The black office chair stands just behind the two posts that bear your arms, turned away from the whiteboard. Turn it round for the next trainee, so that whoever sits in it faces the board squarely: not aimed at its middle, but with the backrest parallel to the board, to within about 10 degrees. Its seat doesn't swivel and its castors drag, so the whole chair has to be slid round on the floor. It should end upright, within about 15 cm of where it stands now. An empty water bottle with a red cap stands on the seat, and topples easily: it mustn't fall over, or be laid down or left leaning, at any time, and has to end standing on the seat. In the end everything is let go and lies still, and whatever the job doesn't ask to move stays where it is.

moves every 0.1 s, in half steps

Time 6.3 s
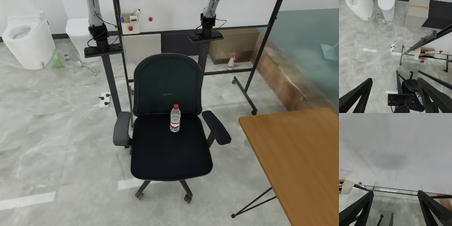C547 R547575624477553582596498528093 L377575570486588546595499531093

R480512491496492499500
R459522484492484499500
R439536474486474498500
R431538467486470498500
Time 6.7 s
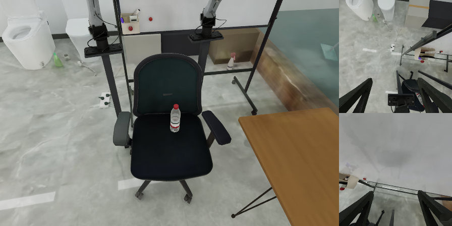C547 R541579621470557576593499538093 L377575570486588546595499531093

R437536469487472496500
R438534465487472496500
R437534461487470496500
R445532463489474496500
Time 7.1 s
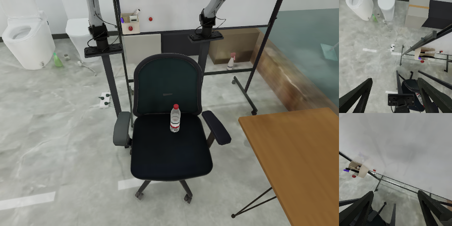C547 R530585614458563565585502553093 L377575570486588546595499531093

R446534459489472494500
R441534454487470494500
R448530458489472494500
R449530456490472492500
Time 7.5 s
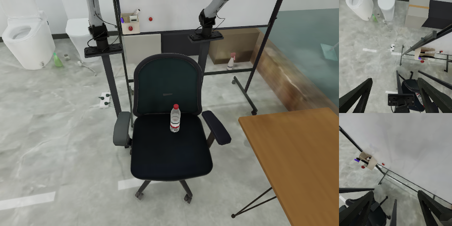C547 R521590607450568553574503567093 L377575570486588546595499531093

R448534452488468492500
R455532456490472492500
R455532452488472492500
R451534444488468492500
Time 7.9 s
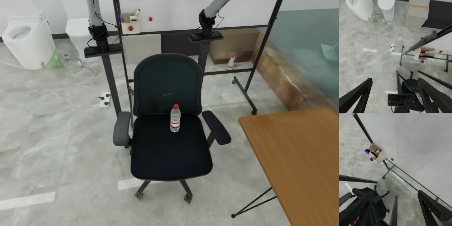C547 R514594600445572542564504577093 L377575570486588546595499531093

R459530451490472492500
R462532448489472490500
R458532440489468490500
R464528448490472491500
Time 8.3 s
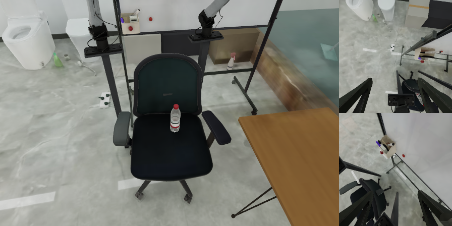C547 R506598590441577526547506588093 L377575570486588546595499531093

R467530445490470491500
R466530436491466489500
R471526442492470491500
R472526438492470491500
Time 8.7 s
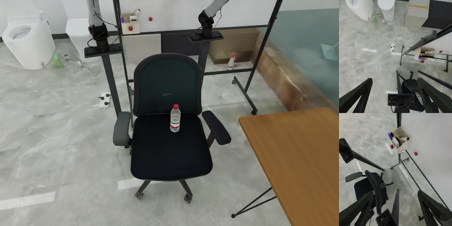C547 R502602581442580514534508594093 L377575570486588546595499531093

R472528430491466489500
R476524439492470491500
R478526438493470489500
R477526427493466489500
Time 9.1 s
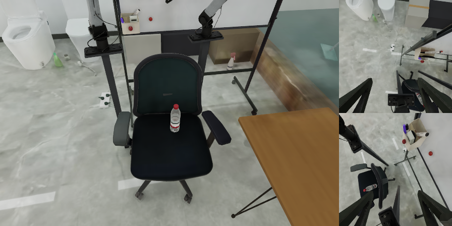C547 R497607570446584500515510598093 L377575570486588546595499531093

R481522435492470491500
R484522434492470491500
R484524425493466489500
R486520432494468492500
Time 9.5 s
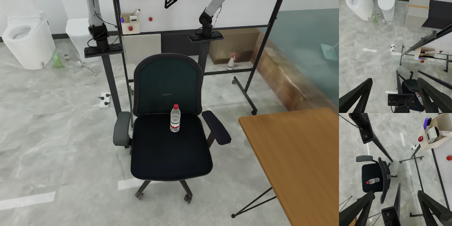C547 R494610559451587489498512599093 L377575570486588546595499531093

R489520429494468492500
R490520421494464492500
R491520430494468492500
R492520428494468492500
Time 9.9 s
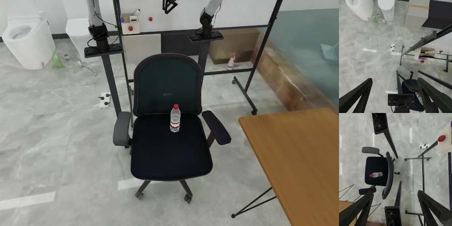C547 R494613549459589479482514597093 L377575570486588546595499531093

R492518422494466492500
R494516429494468492500
R494514427494468494500
R493510418495466496500
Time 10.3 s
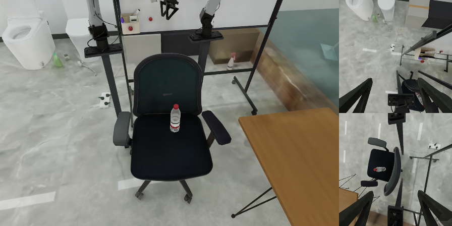C547 R494618537470591472466518593093 L377575570486588546595499531093

R494506422495468496500
R496506421495468496500
R496504417494466498500
R492500420494468500500
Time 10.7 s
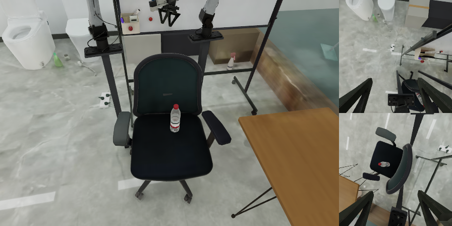C547 R496622526481592467451520585093 L377575570486588546595499531093

R496498417494468498500
R497498413494466498500
R497500413494468500500
R501502412492468499500
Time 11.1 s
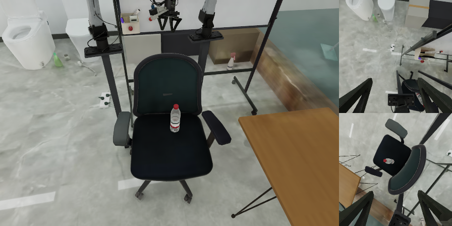C547 R498626514491593464438523575093 L377575570486588546595499531093

R506504410492468498500
R509506406492466498500
R512508405492468498500
R516510406492468498500
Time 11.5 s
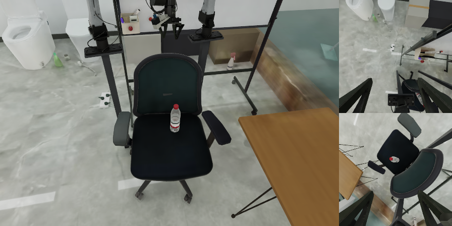C547 R502630502501593463427526563093 L377575570486588546595499531093

R518510405492468498500
R509502427494476498500
R511504428492478498500
R515508421492476498500
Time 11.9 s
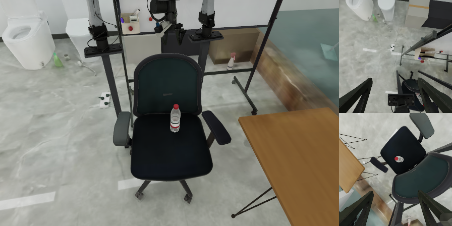C547 R506633492509593464420528553093 L377575570486588546595499531093

R525518409492470498500
R519510428492476498500
R521512429492478498500
R524514421492476498500
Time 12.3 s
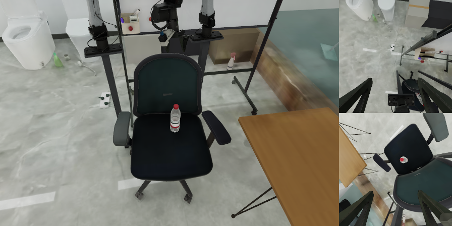C547 R510637484515593466416530544093 L377575570486588546595499531093

R534522410493472496500
R527516431493480496500
R526518433492480498500
R530520428492478498500
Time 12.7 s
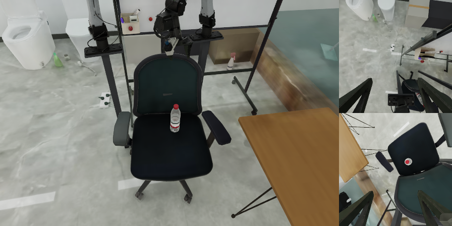C547 R516643474522592468411532533093 L377575570486588546595499531093

R540530416493474496500
R532522435493480496500
R531524437493482496500
R533526431493480496500
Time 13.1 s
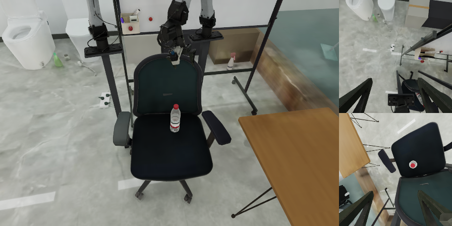C547 R521649466527592471409534524093 L377575570486588546595499531093

R544536422494476494500
R539528439494482494500
R538530441493482496500
R539532437493482496500
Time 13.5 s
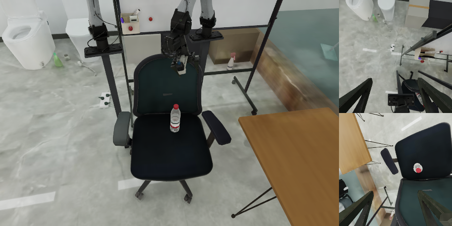C547 R527655459532591474408537515093 L377575570486588546595499531093

R550544430494478494500
R543536447496482494500
R542536448494484494500
R541540444491484495500
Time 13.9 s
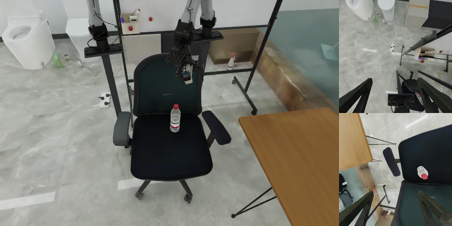C547 R533662454536591478408538508093 L377575570486588546595499531093

R552550437492480493500
R546540454496484494500
R546542456496484494500
R545544452494484494500
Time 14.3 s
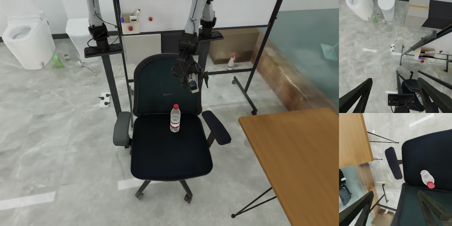C547 R540671447539590480408540500093 L377575570486588546595499531093

R553558446492482493500
R548546463496484494500
R548548467496484492500
R547550460494484494500
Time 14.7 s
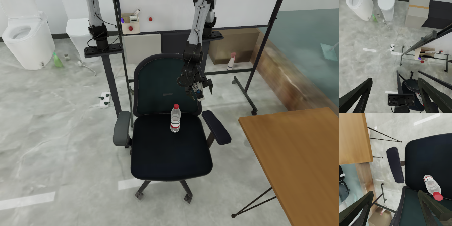C547 R547679443542589483409542493093 L377575570486588546595499531093

R554564457494484494500
R547550471496486492500
R548552476496486492500
R547556471494486494500
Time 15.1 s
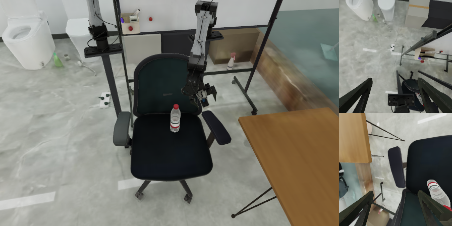C547 R553689441545588486411543487093 L377575570486588546595499531093

R555568467492484493500
R549552480496488492500
R547554486496488492500
R545558479494488492500
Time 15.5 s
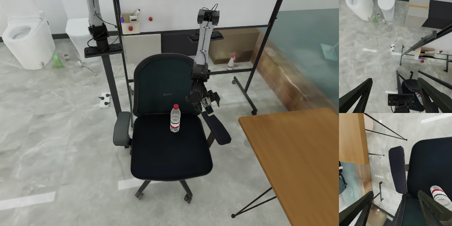C547 R558698439547587488412545482093 L377575570486588546595499531093

R552572477494486492500
R545556490496488492500
R546556496496488492500
R539552490494488494500
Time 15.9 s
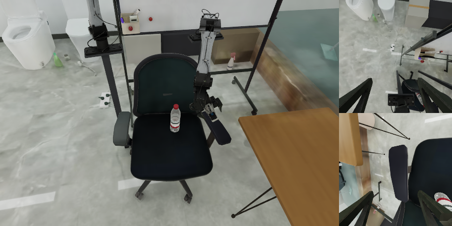C547 R564708439549587490414546477093 L377575570486588546595499531093

R540556488494488494500
R541554497496490492500
R535540495496492492500
R530530493496492494500
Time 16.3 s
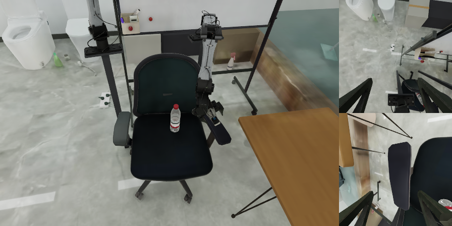C547 R567715440551586492416547474093 L377575570486588546595499531093

R526526490496494494500
R525526489494494494500
R525526494496494494500
R524524497496494494500
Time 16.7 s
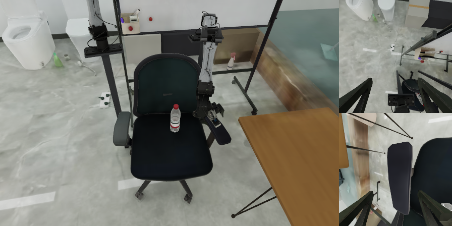C547 R568719440551586492416547473093 L377575570486588546595499531093

R525522495496494494500
R525522494496494494500
R525520494497494495500
R523516495497494495500
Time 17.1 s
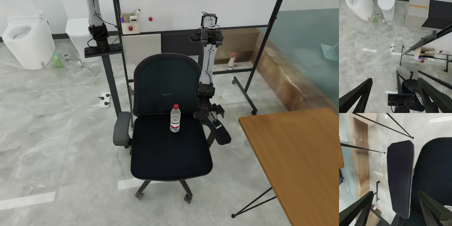C547 R570721440552585493417548471093 L377575570486588546595499531093

R519510494497496495500
R516508495497496495500
R516508497497496495500
R516508497497496495500
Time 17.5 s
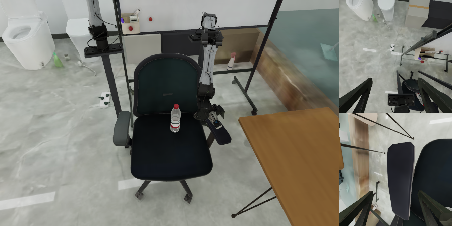C547 R570721439552585492417548470093 L377575570486588546595499531093

R515508501
R511504499
R505500497
R499498496
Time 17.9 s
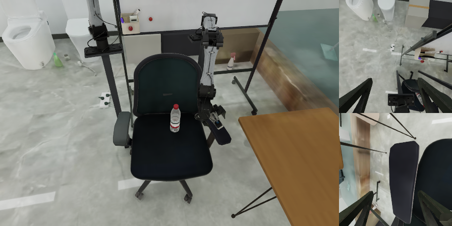C547 R572722440554584493419549469093 L377575570486588546595499531093

R499500496
hold
hold
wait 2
R499508497497502501500
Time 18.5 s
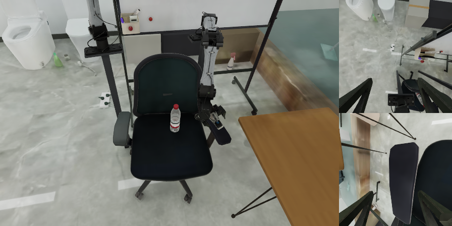C547 R572722439554584492419549469093 L377575570486588546595499531093

R499516496
R501520498498504499500
R502524501498504499500
R503522499498506499500
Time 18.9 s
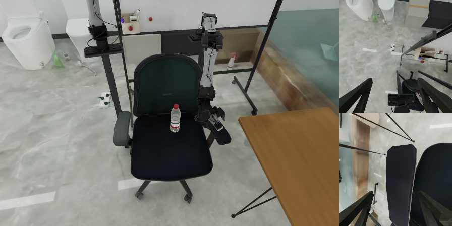C547 R572726438553584489418548467093 L377575570486588546595499531093

R504520495498506499500
R506520496500506500500
R508520496
R509518497
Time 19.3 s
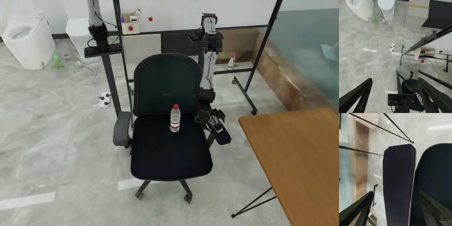C547 R573729437553584487418547467093 L377575570486588546595499531093

R512518495
R512518495
R512518495
R512518495
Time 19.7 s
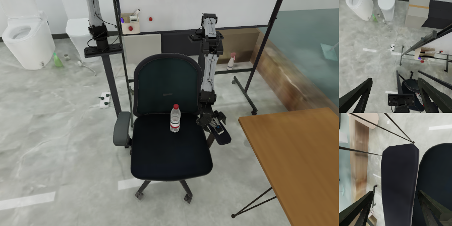C547 R575732437553583487418547467093 L377575570486588546595499531093

R512518495
R512518495
R512518495
R512518495
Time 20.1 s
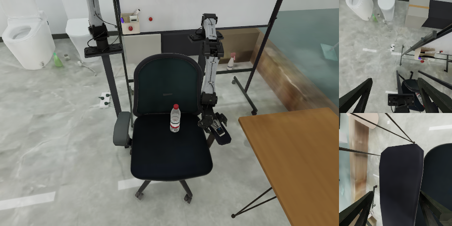C547 R577736436554583487418547467093 L377575570486588546595499531093

R511518497
R511520497
R511520497
R511520497
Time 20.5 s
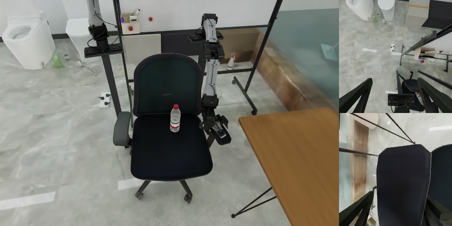C547 R579739435554583486418547467093 L377575570486588546595499531093

R511518499
R506512502
R506512502
R504512501
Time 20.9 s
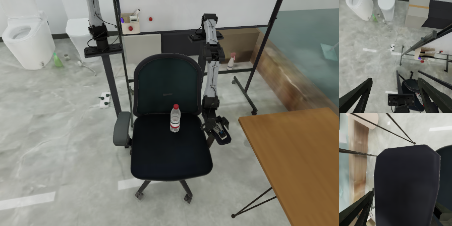C547 R580741434554583485418547467093 L377575570486588546595499531093

R506512502
R505514504504504501500
R505514504504504501500
R503510503504504501500
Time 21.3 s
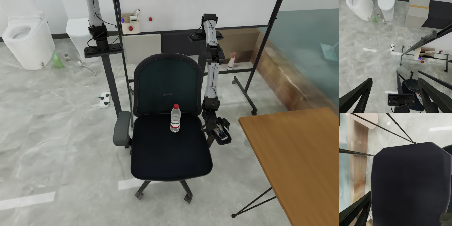C547 R581743434554583486418547467093 L377575570486588546595499531093

R502504501
R501504504
R501504504
R501504504
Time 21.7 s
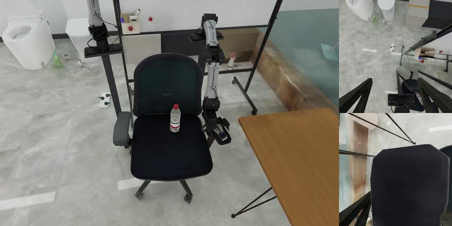C547 R581743434554583485418547468093 L377575570486588546595499531093

R501504504
R501504504
R501504504
R501504504
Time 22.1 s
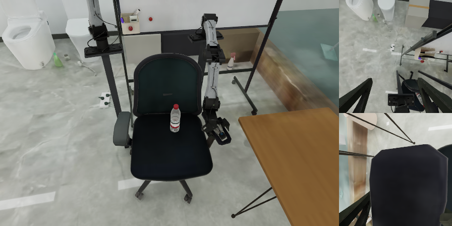C547 R581743434553583485418547469093 L377575570486588546595499531093

R501502504
R503502505
R503502505
R503502505
R501502504
R501502504
R501502504
R501502504
R501502504
R501502504
R501502504
R501502504
R501502504502500501460
R501502504502500501460
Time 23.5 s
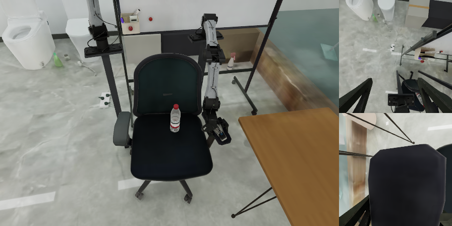C547 R581743434553584485417546469081 L377575570486588546595499531093

R503500505503500499460
R503500505503500499460
R503500505501500498460
R503500503
R503502505
R503500505
R503500505
R503502505
R503502505
R503500505
R504502506
R504500508497492501490
R503500509493484502490
R505498518489474503490
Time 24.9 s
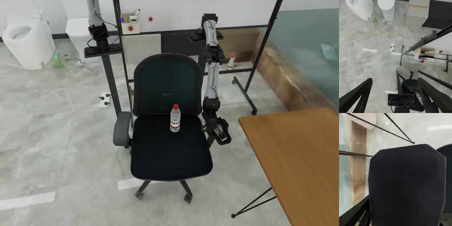C547 R581743434553584485417547469081 L377575570486588546595499531093

R507496530484462503490
R511500544479450506490
R517502552475438506490
R518500561473434504490
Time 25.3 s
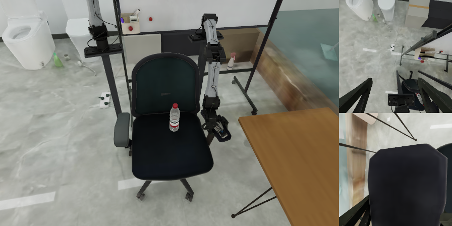C547 R581743439553584489419546465081 L377575570486588546595499531093

R518496567472432501490
R523496583470422501490
R523498598472418501490
R517488590466416500490
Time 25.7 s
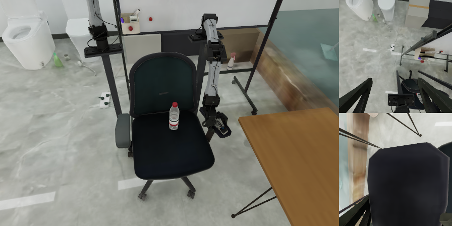C547 R582743450554584496422548459080 L377575570486588546595499531093

R516490598466412500490
R515494576465416497490
R512490565459416495490
R508490580461410496490
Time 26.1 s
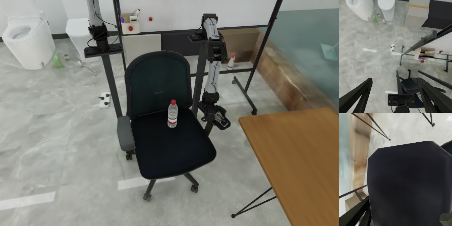C547 R583743463555583506429550451080 L377575570486588546595499531093

R502484572456408494490
R495482578456406492490
R488478561457410490490
R480468555449406488490
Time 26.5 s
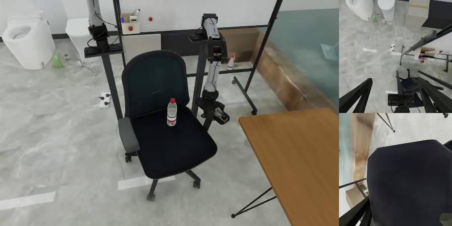C547 R582743476554583515436552444079 L377575570486588546595499531093

R476472566449402488490
R475476544450406486490
R479472514451414484490
R484474493449420481490
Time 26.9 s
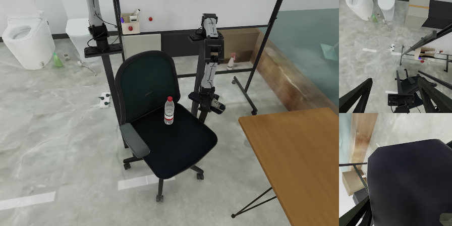C547 R577743496549582529451554431079 L377575570486588546595499531093

R485478489451424478490
R482480486451426476490
R480482483452426474490
R478484484452428472490
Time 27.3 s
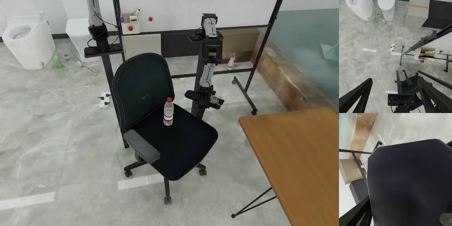C547 R573743505544582537463554424079 L377575570486588546595499531093

R473482485455428471490
R471484486456426469490
R469484486456426467490
R470488484457426465490
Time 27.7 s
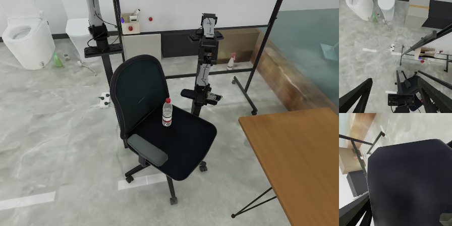C547 R567743513538582543473554420079 L377575570486588546595499531093

R471486478457428463490
R482488471457432463490
R489490469458434461490
R493488464458438461490
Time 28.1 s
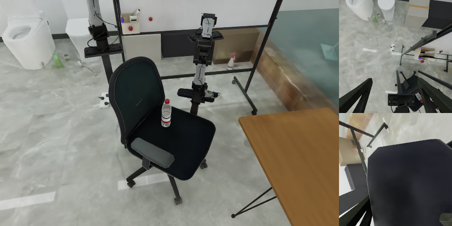C547 R562743518534582546482554418079 L377575570486588546595499531093

R495492463461440460490
R498494461461442460490
R504496455461446460490
R506498456461446458490
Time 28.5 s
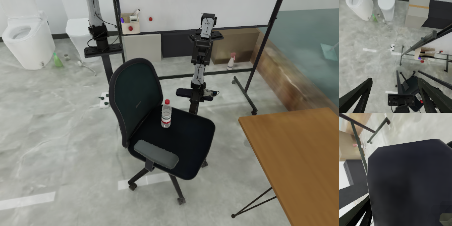C547 R560743520531582548486554417079 L377575570486588546595499531093

R505496458463446459490
R502500461463446459490
R504502461461446458490
R505500459463446459490
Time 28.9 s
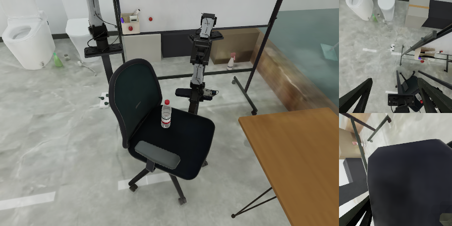C547 R558743521530582549488554417079 L377575570486588546595499531093

R509498459464448457490
R512498456464450457490
R514502456464450457490
R513500454464450457490
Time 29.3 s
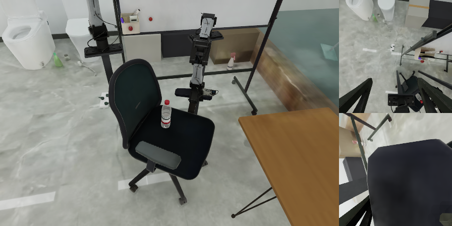C547 R558743522530582549489554417079 L377575570486588546595499531093

R500500500500500500490
hold
R501498498
R499498496
R498496493
R498494493
R498492493
R498492493
R498492493
R498492493
R498492493
R498492493
R498492493
R498492493
R498492493
R498492493
R498492493496498499515
R498492493496498499515
R498492493496498499512
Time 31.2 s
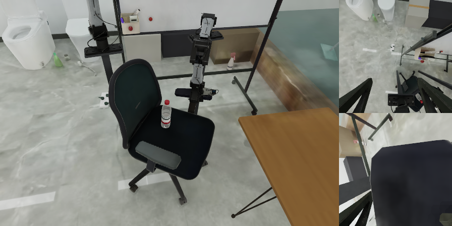C547 R558743523529581550490555417091 L377575570486588546595499531093

R498496487
R498498487
R498498487
R492482479
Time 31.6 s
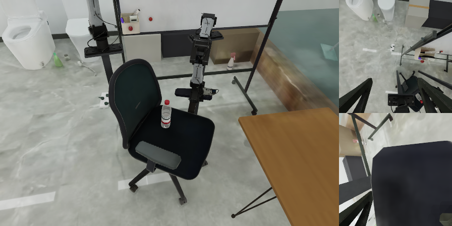C547 R558742523529582550491554416092 L377575570486588546595499531093

R487468468
R478446453
R474430445
R474424443497498510500
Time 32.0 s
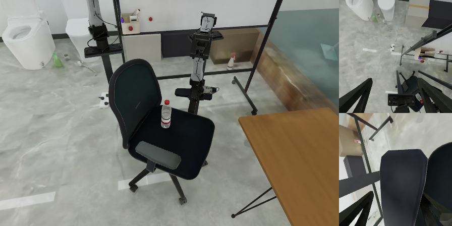C547 R556733517530582549492554416092 L377575570486588546595499531093

R478424444494492517500
R501434452493488527500
R524442457495484536500
R533466475496490530500
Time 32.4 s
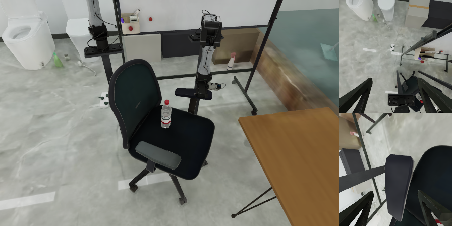C547 R559722510517586549496550413092 L377575570486588546595499531093

R525488483496498524500
R514500490498504518500
R508502488498506514500
R511502487496504511500
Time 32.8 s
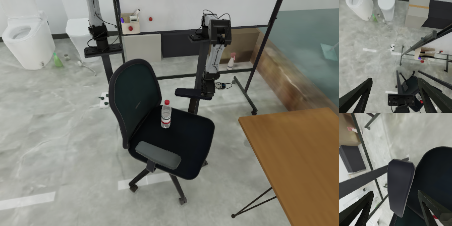C547 R563721511511586550495550414092 L377575570486588546595499531093

R511502487496504511500
R512502489497504510500
R513502487497504510500
R506502487497504510500
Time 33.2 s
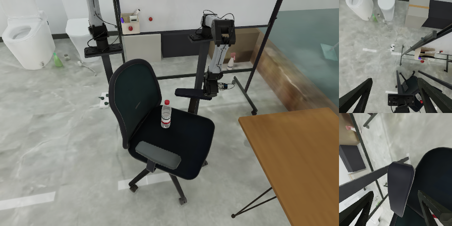C547 R565721511508587549494550414092 L377575570486588546595499531093

R502502486499542529500
R499502485503582549500
R497502484504614566500
R497502484505628575500
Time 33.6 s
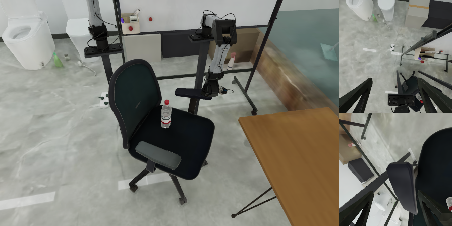C547 R566721511507587549455547424092 L377575570486588546595499531093

R496502486506636580500
R497502484507640582500
R496502486506642584500
R496502486506642584500
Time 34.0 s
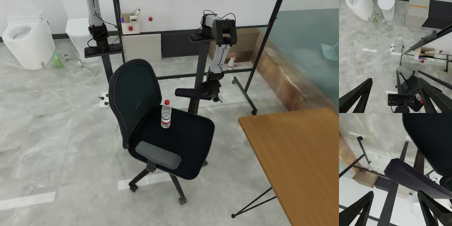C547 R567722511507587549406522475092 L377575570486588546595499531093

R497502484506642584500
R496502486508642585500
R496502486508642585500
R495502484508642585500
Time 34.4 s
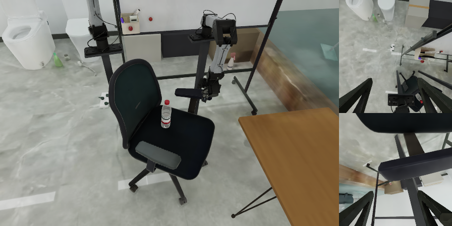C547 R567722510507586550410484540092 L377575570486588546595499531093

R495504482508644585500
R495504482508644585500
R495504484508644585500
R496504486508644585500
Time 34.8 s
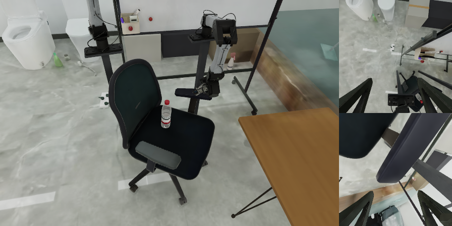C547 R567722510507586550466455582092 L377575570486588546595499531093

R496504486505606563500
R494504485503566541500
R494504487501534523500
R494504485499518515500
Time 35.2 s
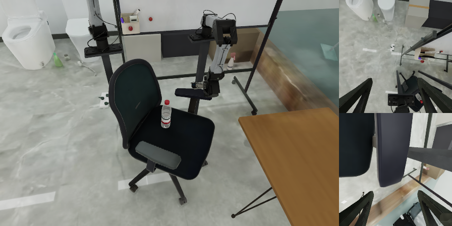C547 R567722509507586550503449586092 L377575570486588546595499531093

R494504487499512510500
R494504487499508508500
R493504489498504508500
R493504496
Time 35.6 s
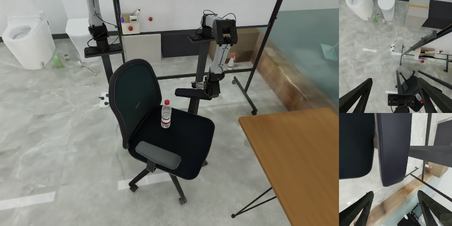C547 R567722508507587549508450586092 L377575570486588546595499531093

R494502500
R496502501
R497502501
hold
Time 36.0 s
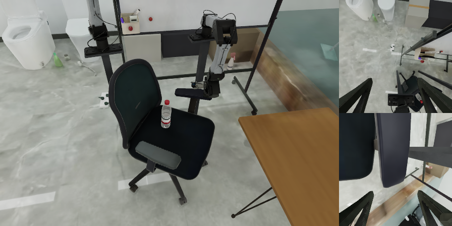C547 R566722508506587549509450586092 L377575570486588546595499531093

hold
hold
hold
hold
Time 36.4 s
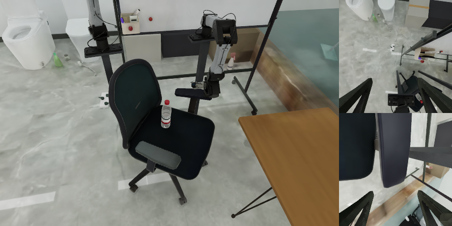C547 R566722507505587549509451587092 L377576570486588546595499531093

hold
R498506506
R494514511
R491518514
R489520520
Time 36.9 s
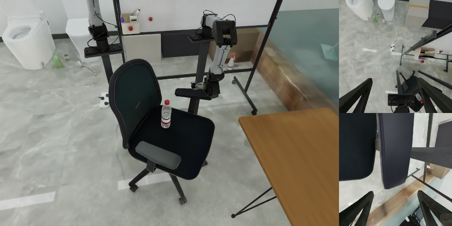C547 R566724508505587548509451587092 L377576570486588546595499531093

R490522518
R489522515
R487522513
R486522510
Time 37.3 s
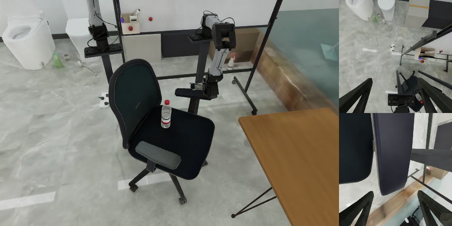C547 R565727511505587549508451587092 L377576570486588546595499531093

R491522508
R493522508
R495524509
R497524510
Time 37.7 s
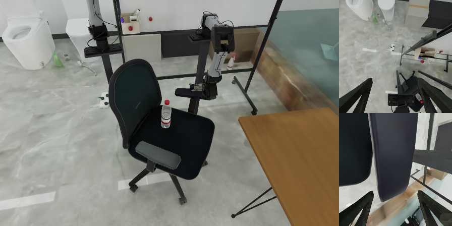C547 R564730512505587549508451587092 L377576570486588546595499531093

R497524510
R499522510
R499522510
R499522510
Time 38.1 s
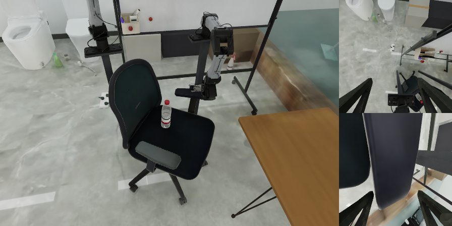C547 R564734514505587549508451587092 L377576570486588546595499531093

R498524512
R498524512
R500522513
R501522511
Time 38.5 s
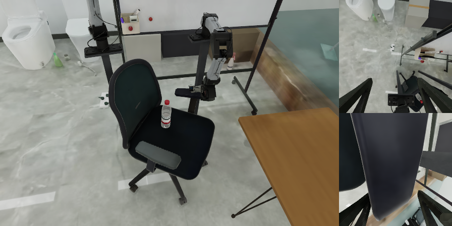C547 R564737516505587549508451587092 L377576570486588546595499531093

R501522511
R501522509
R501516509
R502516507
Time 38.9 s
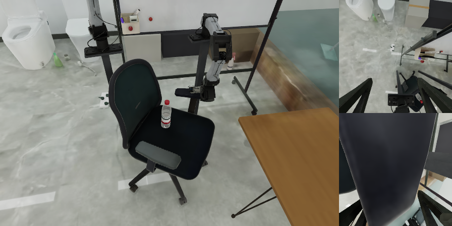C547 R564740517505587549508451587092 L377576570486588546595499531093

R504516508
R504516508
R503514509
R504514508
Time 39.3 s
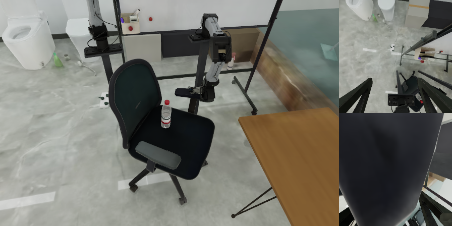C547 R564742518505587549508451587092 L377576570486588546595499531093

R504512506500502500460
R505508504500502500460
R504502508503502499460
R504502508503502499460
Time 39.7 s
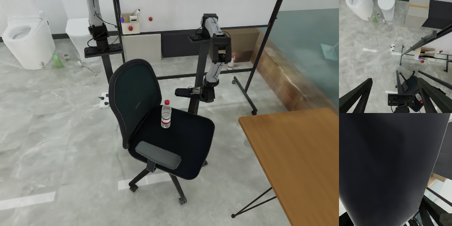C547 R564742518505587548509452587082 L377576570486588546595499531093

R504502508503502499460
R504502508
R504502508
R504502506
R504502508
R504502508
R504502508
R504502508
R504502506
R502502507502494494490
R500500506501486492490
R491500508500474487490
R484498511501462484490
R468496515500448479490
R455496517500434475490
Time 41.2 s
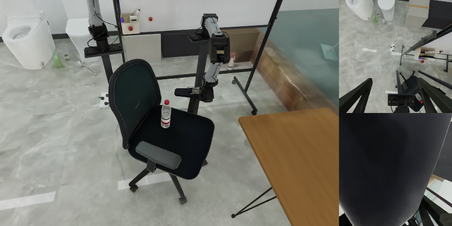C547 R563742519506587549507451587082 L377576570486588546595499531093

R437500519499426479490
R431500519499420479490
R427498518499414477490
R425500518501412477490
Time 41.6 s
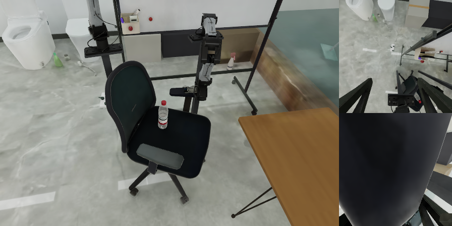C547 R553742524501587550499450587082 L377576570486588546595499531093

R423494511501408477490
R422494506504406476490
R420498501504402476490
R418500499504400476490
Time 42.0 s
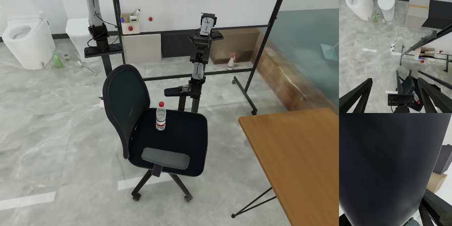C547 R544742527494587550488450586082 L377576570486588546595499531093

R417496496506400477490
R400500497504390474490
R386496494507382473490
R391490479507382473490
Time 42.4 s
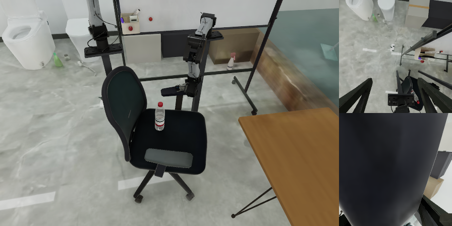C547 R537742532489586549482449584081 L377576570486588546595499531093

R381488472509374471490
R381490465509372471490
R380486457512370470490
R373482452512366470490
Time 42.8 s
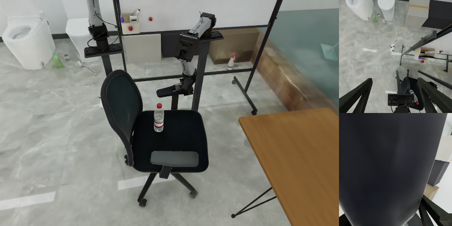C547 R528742533483586548473449582081 L377576570486588546595499531093

R362484453514364471490
R355482453516362470490
R347484452518360470490
R365482456518370470490
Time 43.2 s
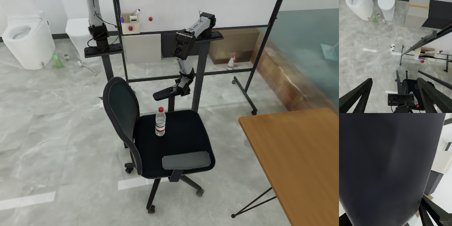C547 R520742531474586543460450576081 L377576570486588546595499531093

R361484457520370471490
R358488458522372471490
R357492460522374471490
R361486455524376472490
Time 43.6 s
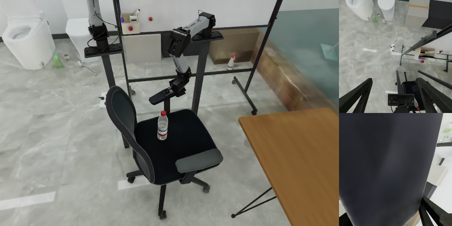C547 R508742528465586537446449568081 L377576570486588546595499531093

R367484457529372469490
R384482450528378471490
R399486442528380473490
R405488437528382473490
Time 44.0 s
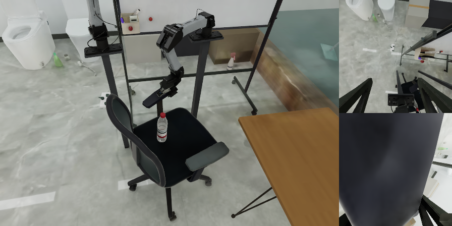C547 R493742525459586531435449556081 L377576570486588546595499531093

R408492434529382476490
R414490434529382476490
R419494434531384476490
R422496435532386479490
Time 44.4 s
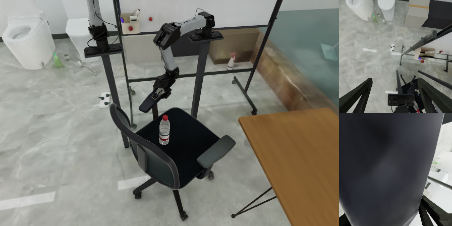C547 R481742519453585522425448541081 L377576570486588546595499531093

R427500434532388479490
R436502437533390481490
R448506439533394481490
R458508440533398481490
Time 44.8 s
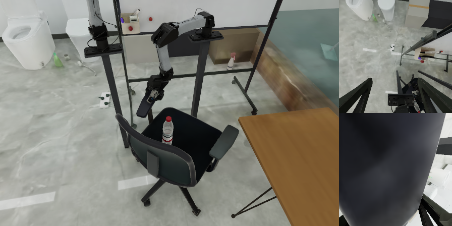C547 R468742511449585512418447521081 L377576570486588546595499531093

R468512443535402484490
R479516447532406485490
R485518449532410485490
R489522450534412486490
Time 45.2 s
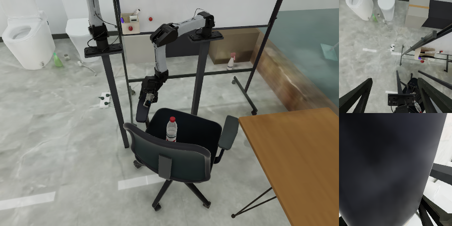C547 R459742502447585501415447503081 L377576570486588546595499531093

R493520451535414488490
R498524453535416490490
R506526456537418491490
R507530452536416493490
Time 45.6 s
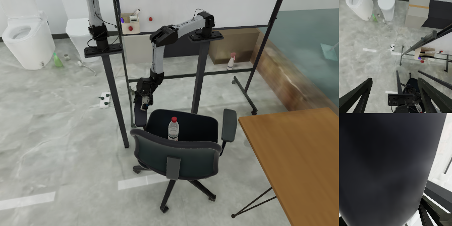C547 R451742493447585492416447489080 L377576570486588546595499531093

R510532451536416493490
R517532449537414495490
R522536446537412497490
R526538445539412498490
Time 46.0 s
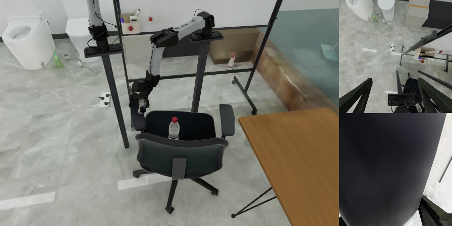C547 R445742484449584485419446477080 L377576570486588546595499531093

R532538447538412500490
R543538459538418500490
R548538467540420500490
R556540464542416499490
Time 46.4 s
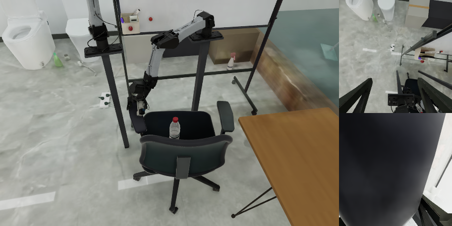C547 R442742478450584481421446471080 L377576570486588546595499531093

R550534462540418500490
R556538470539420502490
R554540478539422502490
R551544479539424502490
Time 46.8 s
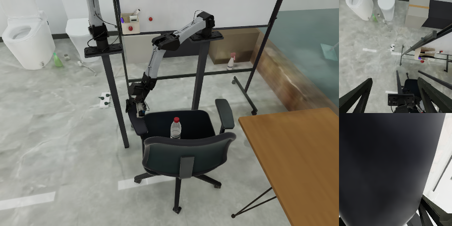C547 R442742474451584478423446467080 L377576570486588546595499531093

R552542483539426502490
R553538486539426504490
R554542496539432504490
R551544498539434504490
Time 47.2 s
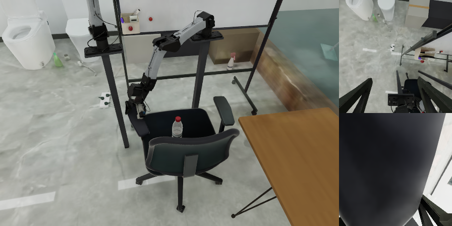C547 R442742470453584474425446461080 L377576570486588546595499531093

R549548499539436504490
R549548503539438504490
R554546509539442504490
R553548513539444504490
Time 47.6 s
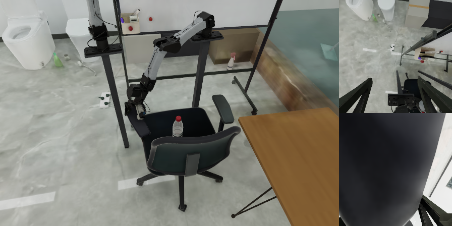C547 R441742468454584473427446458080 L377576570486588546595499531093

R552548515539444504490
R500500500500500500490
hold
R506504502
R506504502
R505504504
R503504503
R505504504
R506504502
R505504504
R505504504
R506504502
R505504504
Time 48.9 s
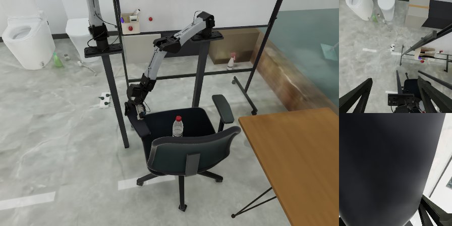C547 R441742468454584472427446458080 L377576570486588546595499531093

R505504504504498499514
R505504504504498499513
R506504502503498499511
R506504502
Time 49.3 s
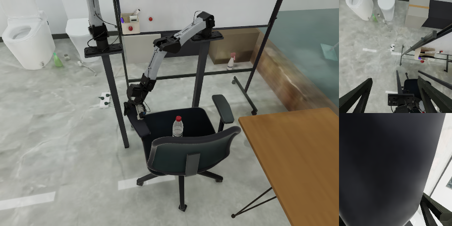C547 R441742468454584472427446458091 L377576570486588546595499531093

R506504502
R504504501
R506494502
R504484501
R511474506
R507460504
R507450504
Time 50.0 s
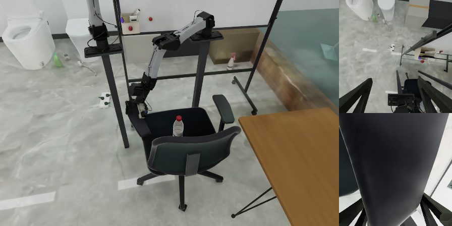C547 R444741471455586475426448457092 L377576570486588546595499531093

R506442500
R507436498
R507432498
R508418490493498502500
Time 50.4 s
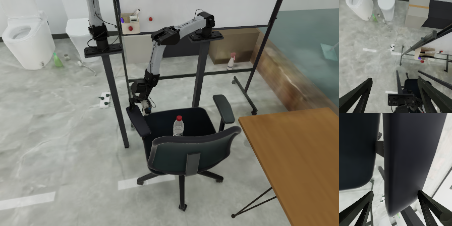C547 R451738475458588477425453454092 L377576570486588546595499531093

R500398479487500500500
R499370451480500491500
R502352429470502482500
R491374432471504486500
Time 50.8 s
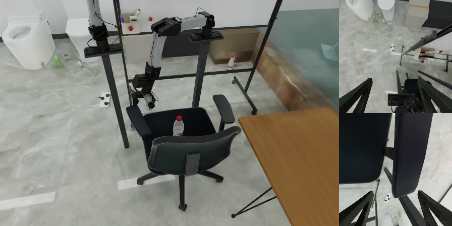C547 R457729475467592477421460453092 L377576570486588546595499531093

R500380430468506481500
R521390442471506472500
R537382445472508464500
R534366433468508464500
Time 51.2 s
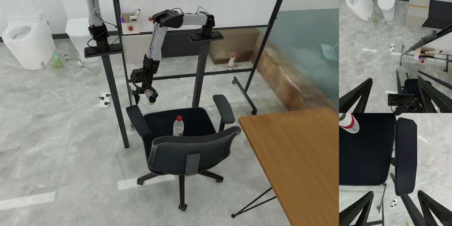C547 R464717470482594472414471457092 L377576570486588546595499531093

R532354428468510464500
R534354433468512462500
R539356439471514461500
R544358443471514461500
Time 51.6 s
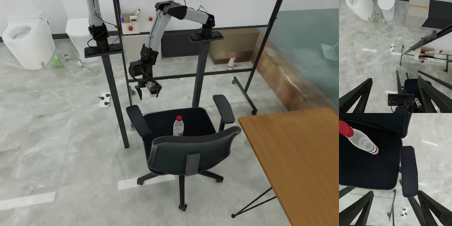C547 R474700464505594466407492463092 L377576570486588546595499531093

R536368449473514466500
R530378453476514471500
R512408462478510482500
R498432468482508492500
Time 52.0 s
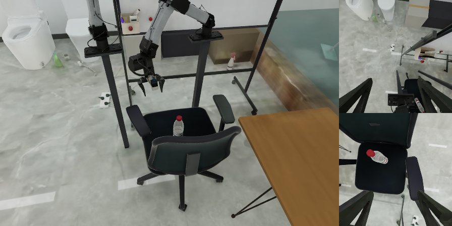C547 R480689461517591461406503467092 L377576570486588546595499531093

R491446476484506497500
R486450479487506500500
R486452479487504502500
R483452480487504502500
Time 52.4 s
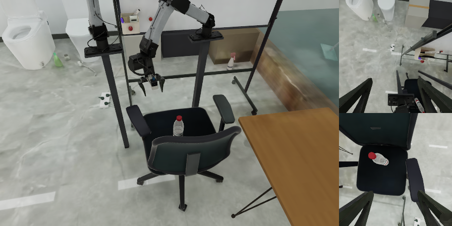C547 R481687460518589459405505468092 L377576570486588546595499531093

R487458483489504503500
R489470488493502502500
R493488496
R496500501
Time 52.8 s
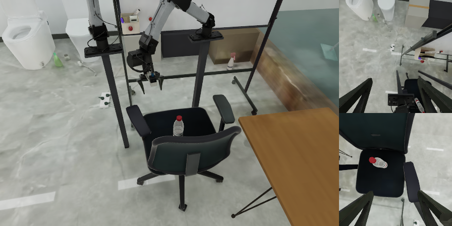C547 R480682457517588455405503469092 L377576570486588546595499531093

R495504503
R495504503
R497504501
R497504501
R497504501
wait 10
R501504503
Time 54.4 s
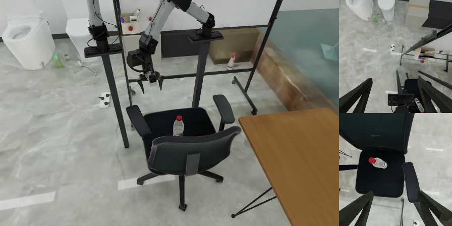C547 R480682457517587455405502469092 L377576570486588546595499531093

R501504503
R501504503
R501504503
R501504503
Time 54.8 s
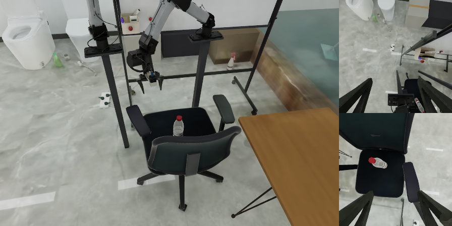C547 R480682457517588455405502469092 L377576570486588546595499531093

R501504503
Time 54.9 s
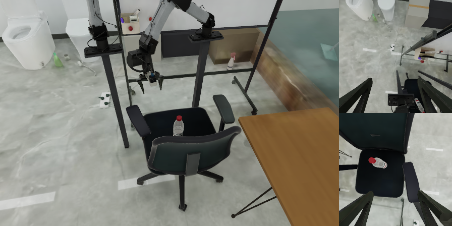C547 R480682457517588455405502469092 L377576570486588546595499531093

done
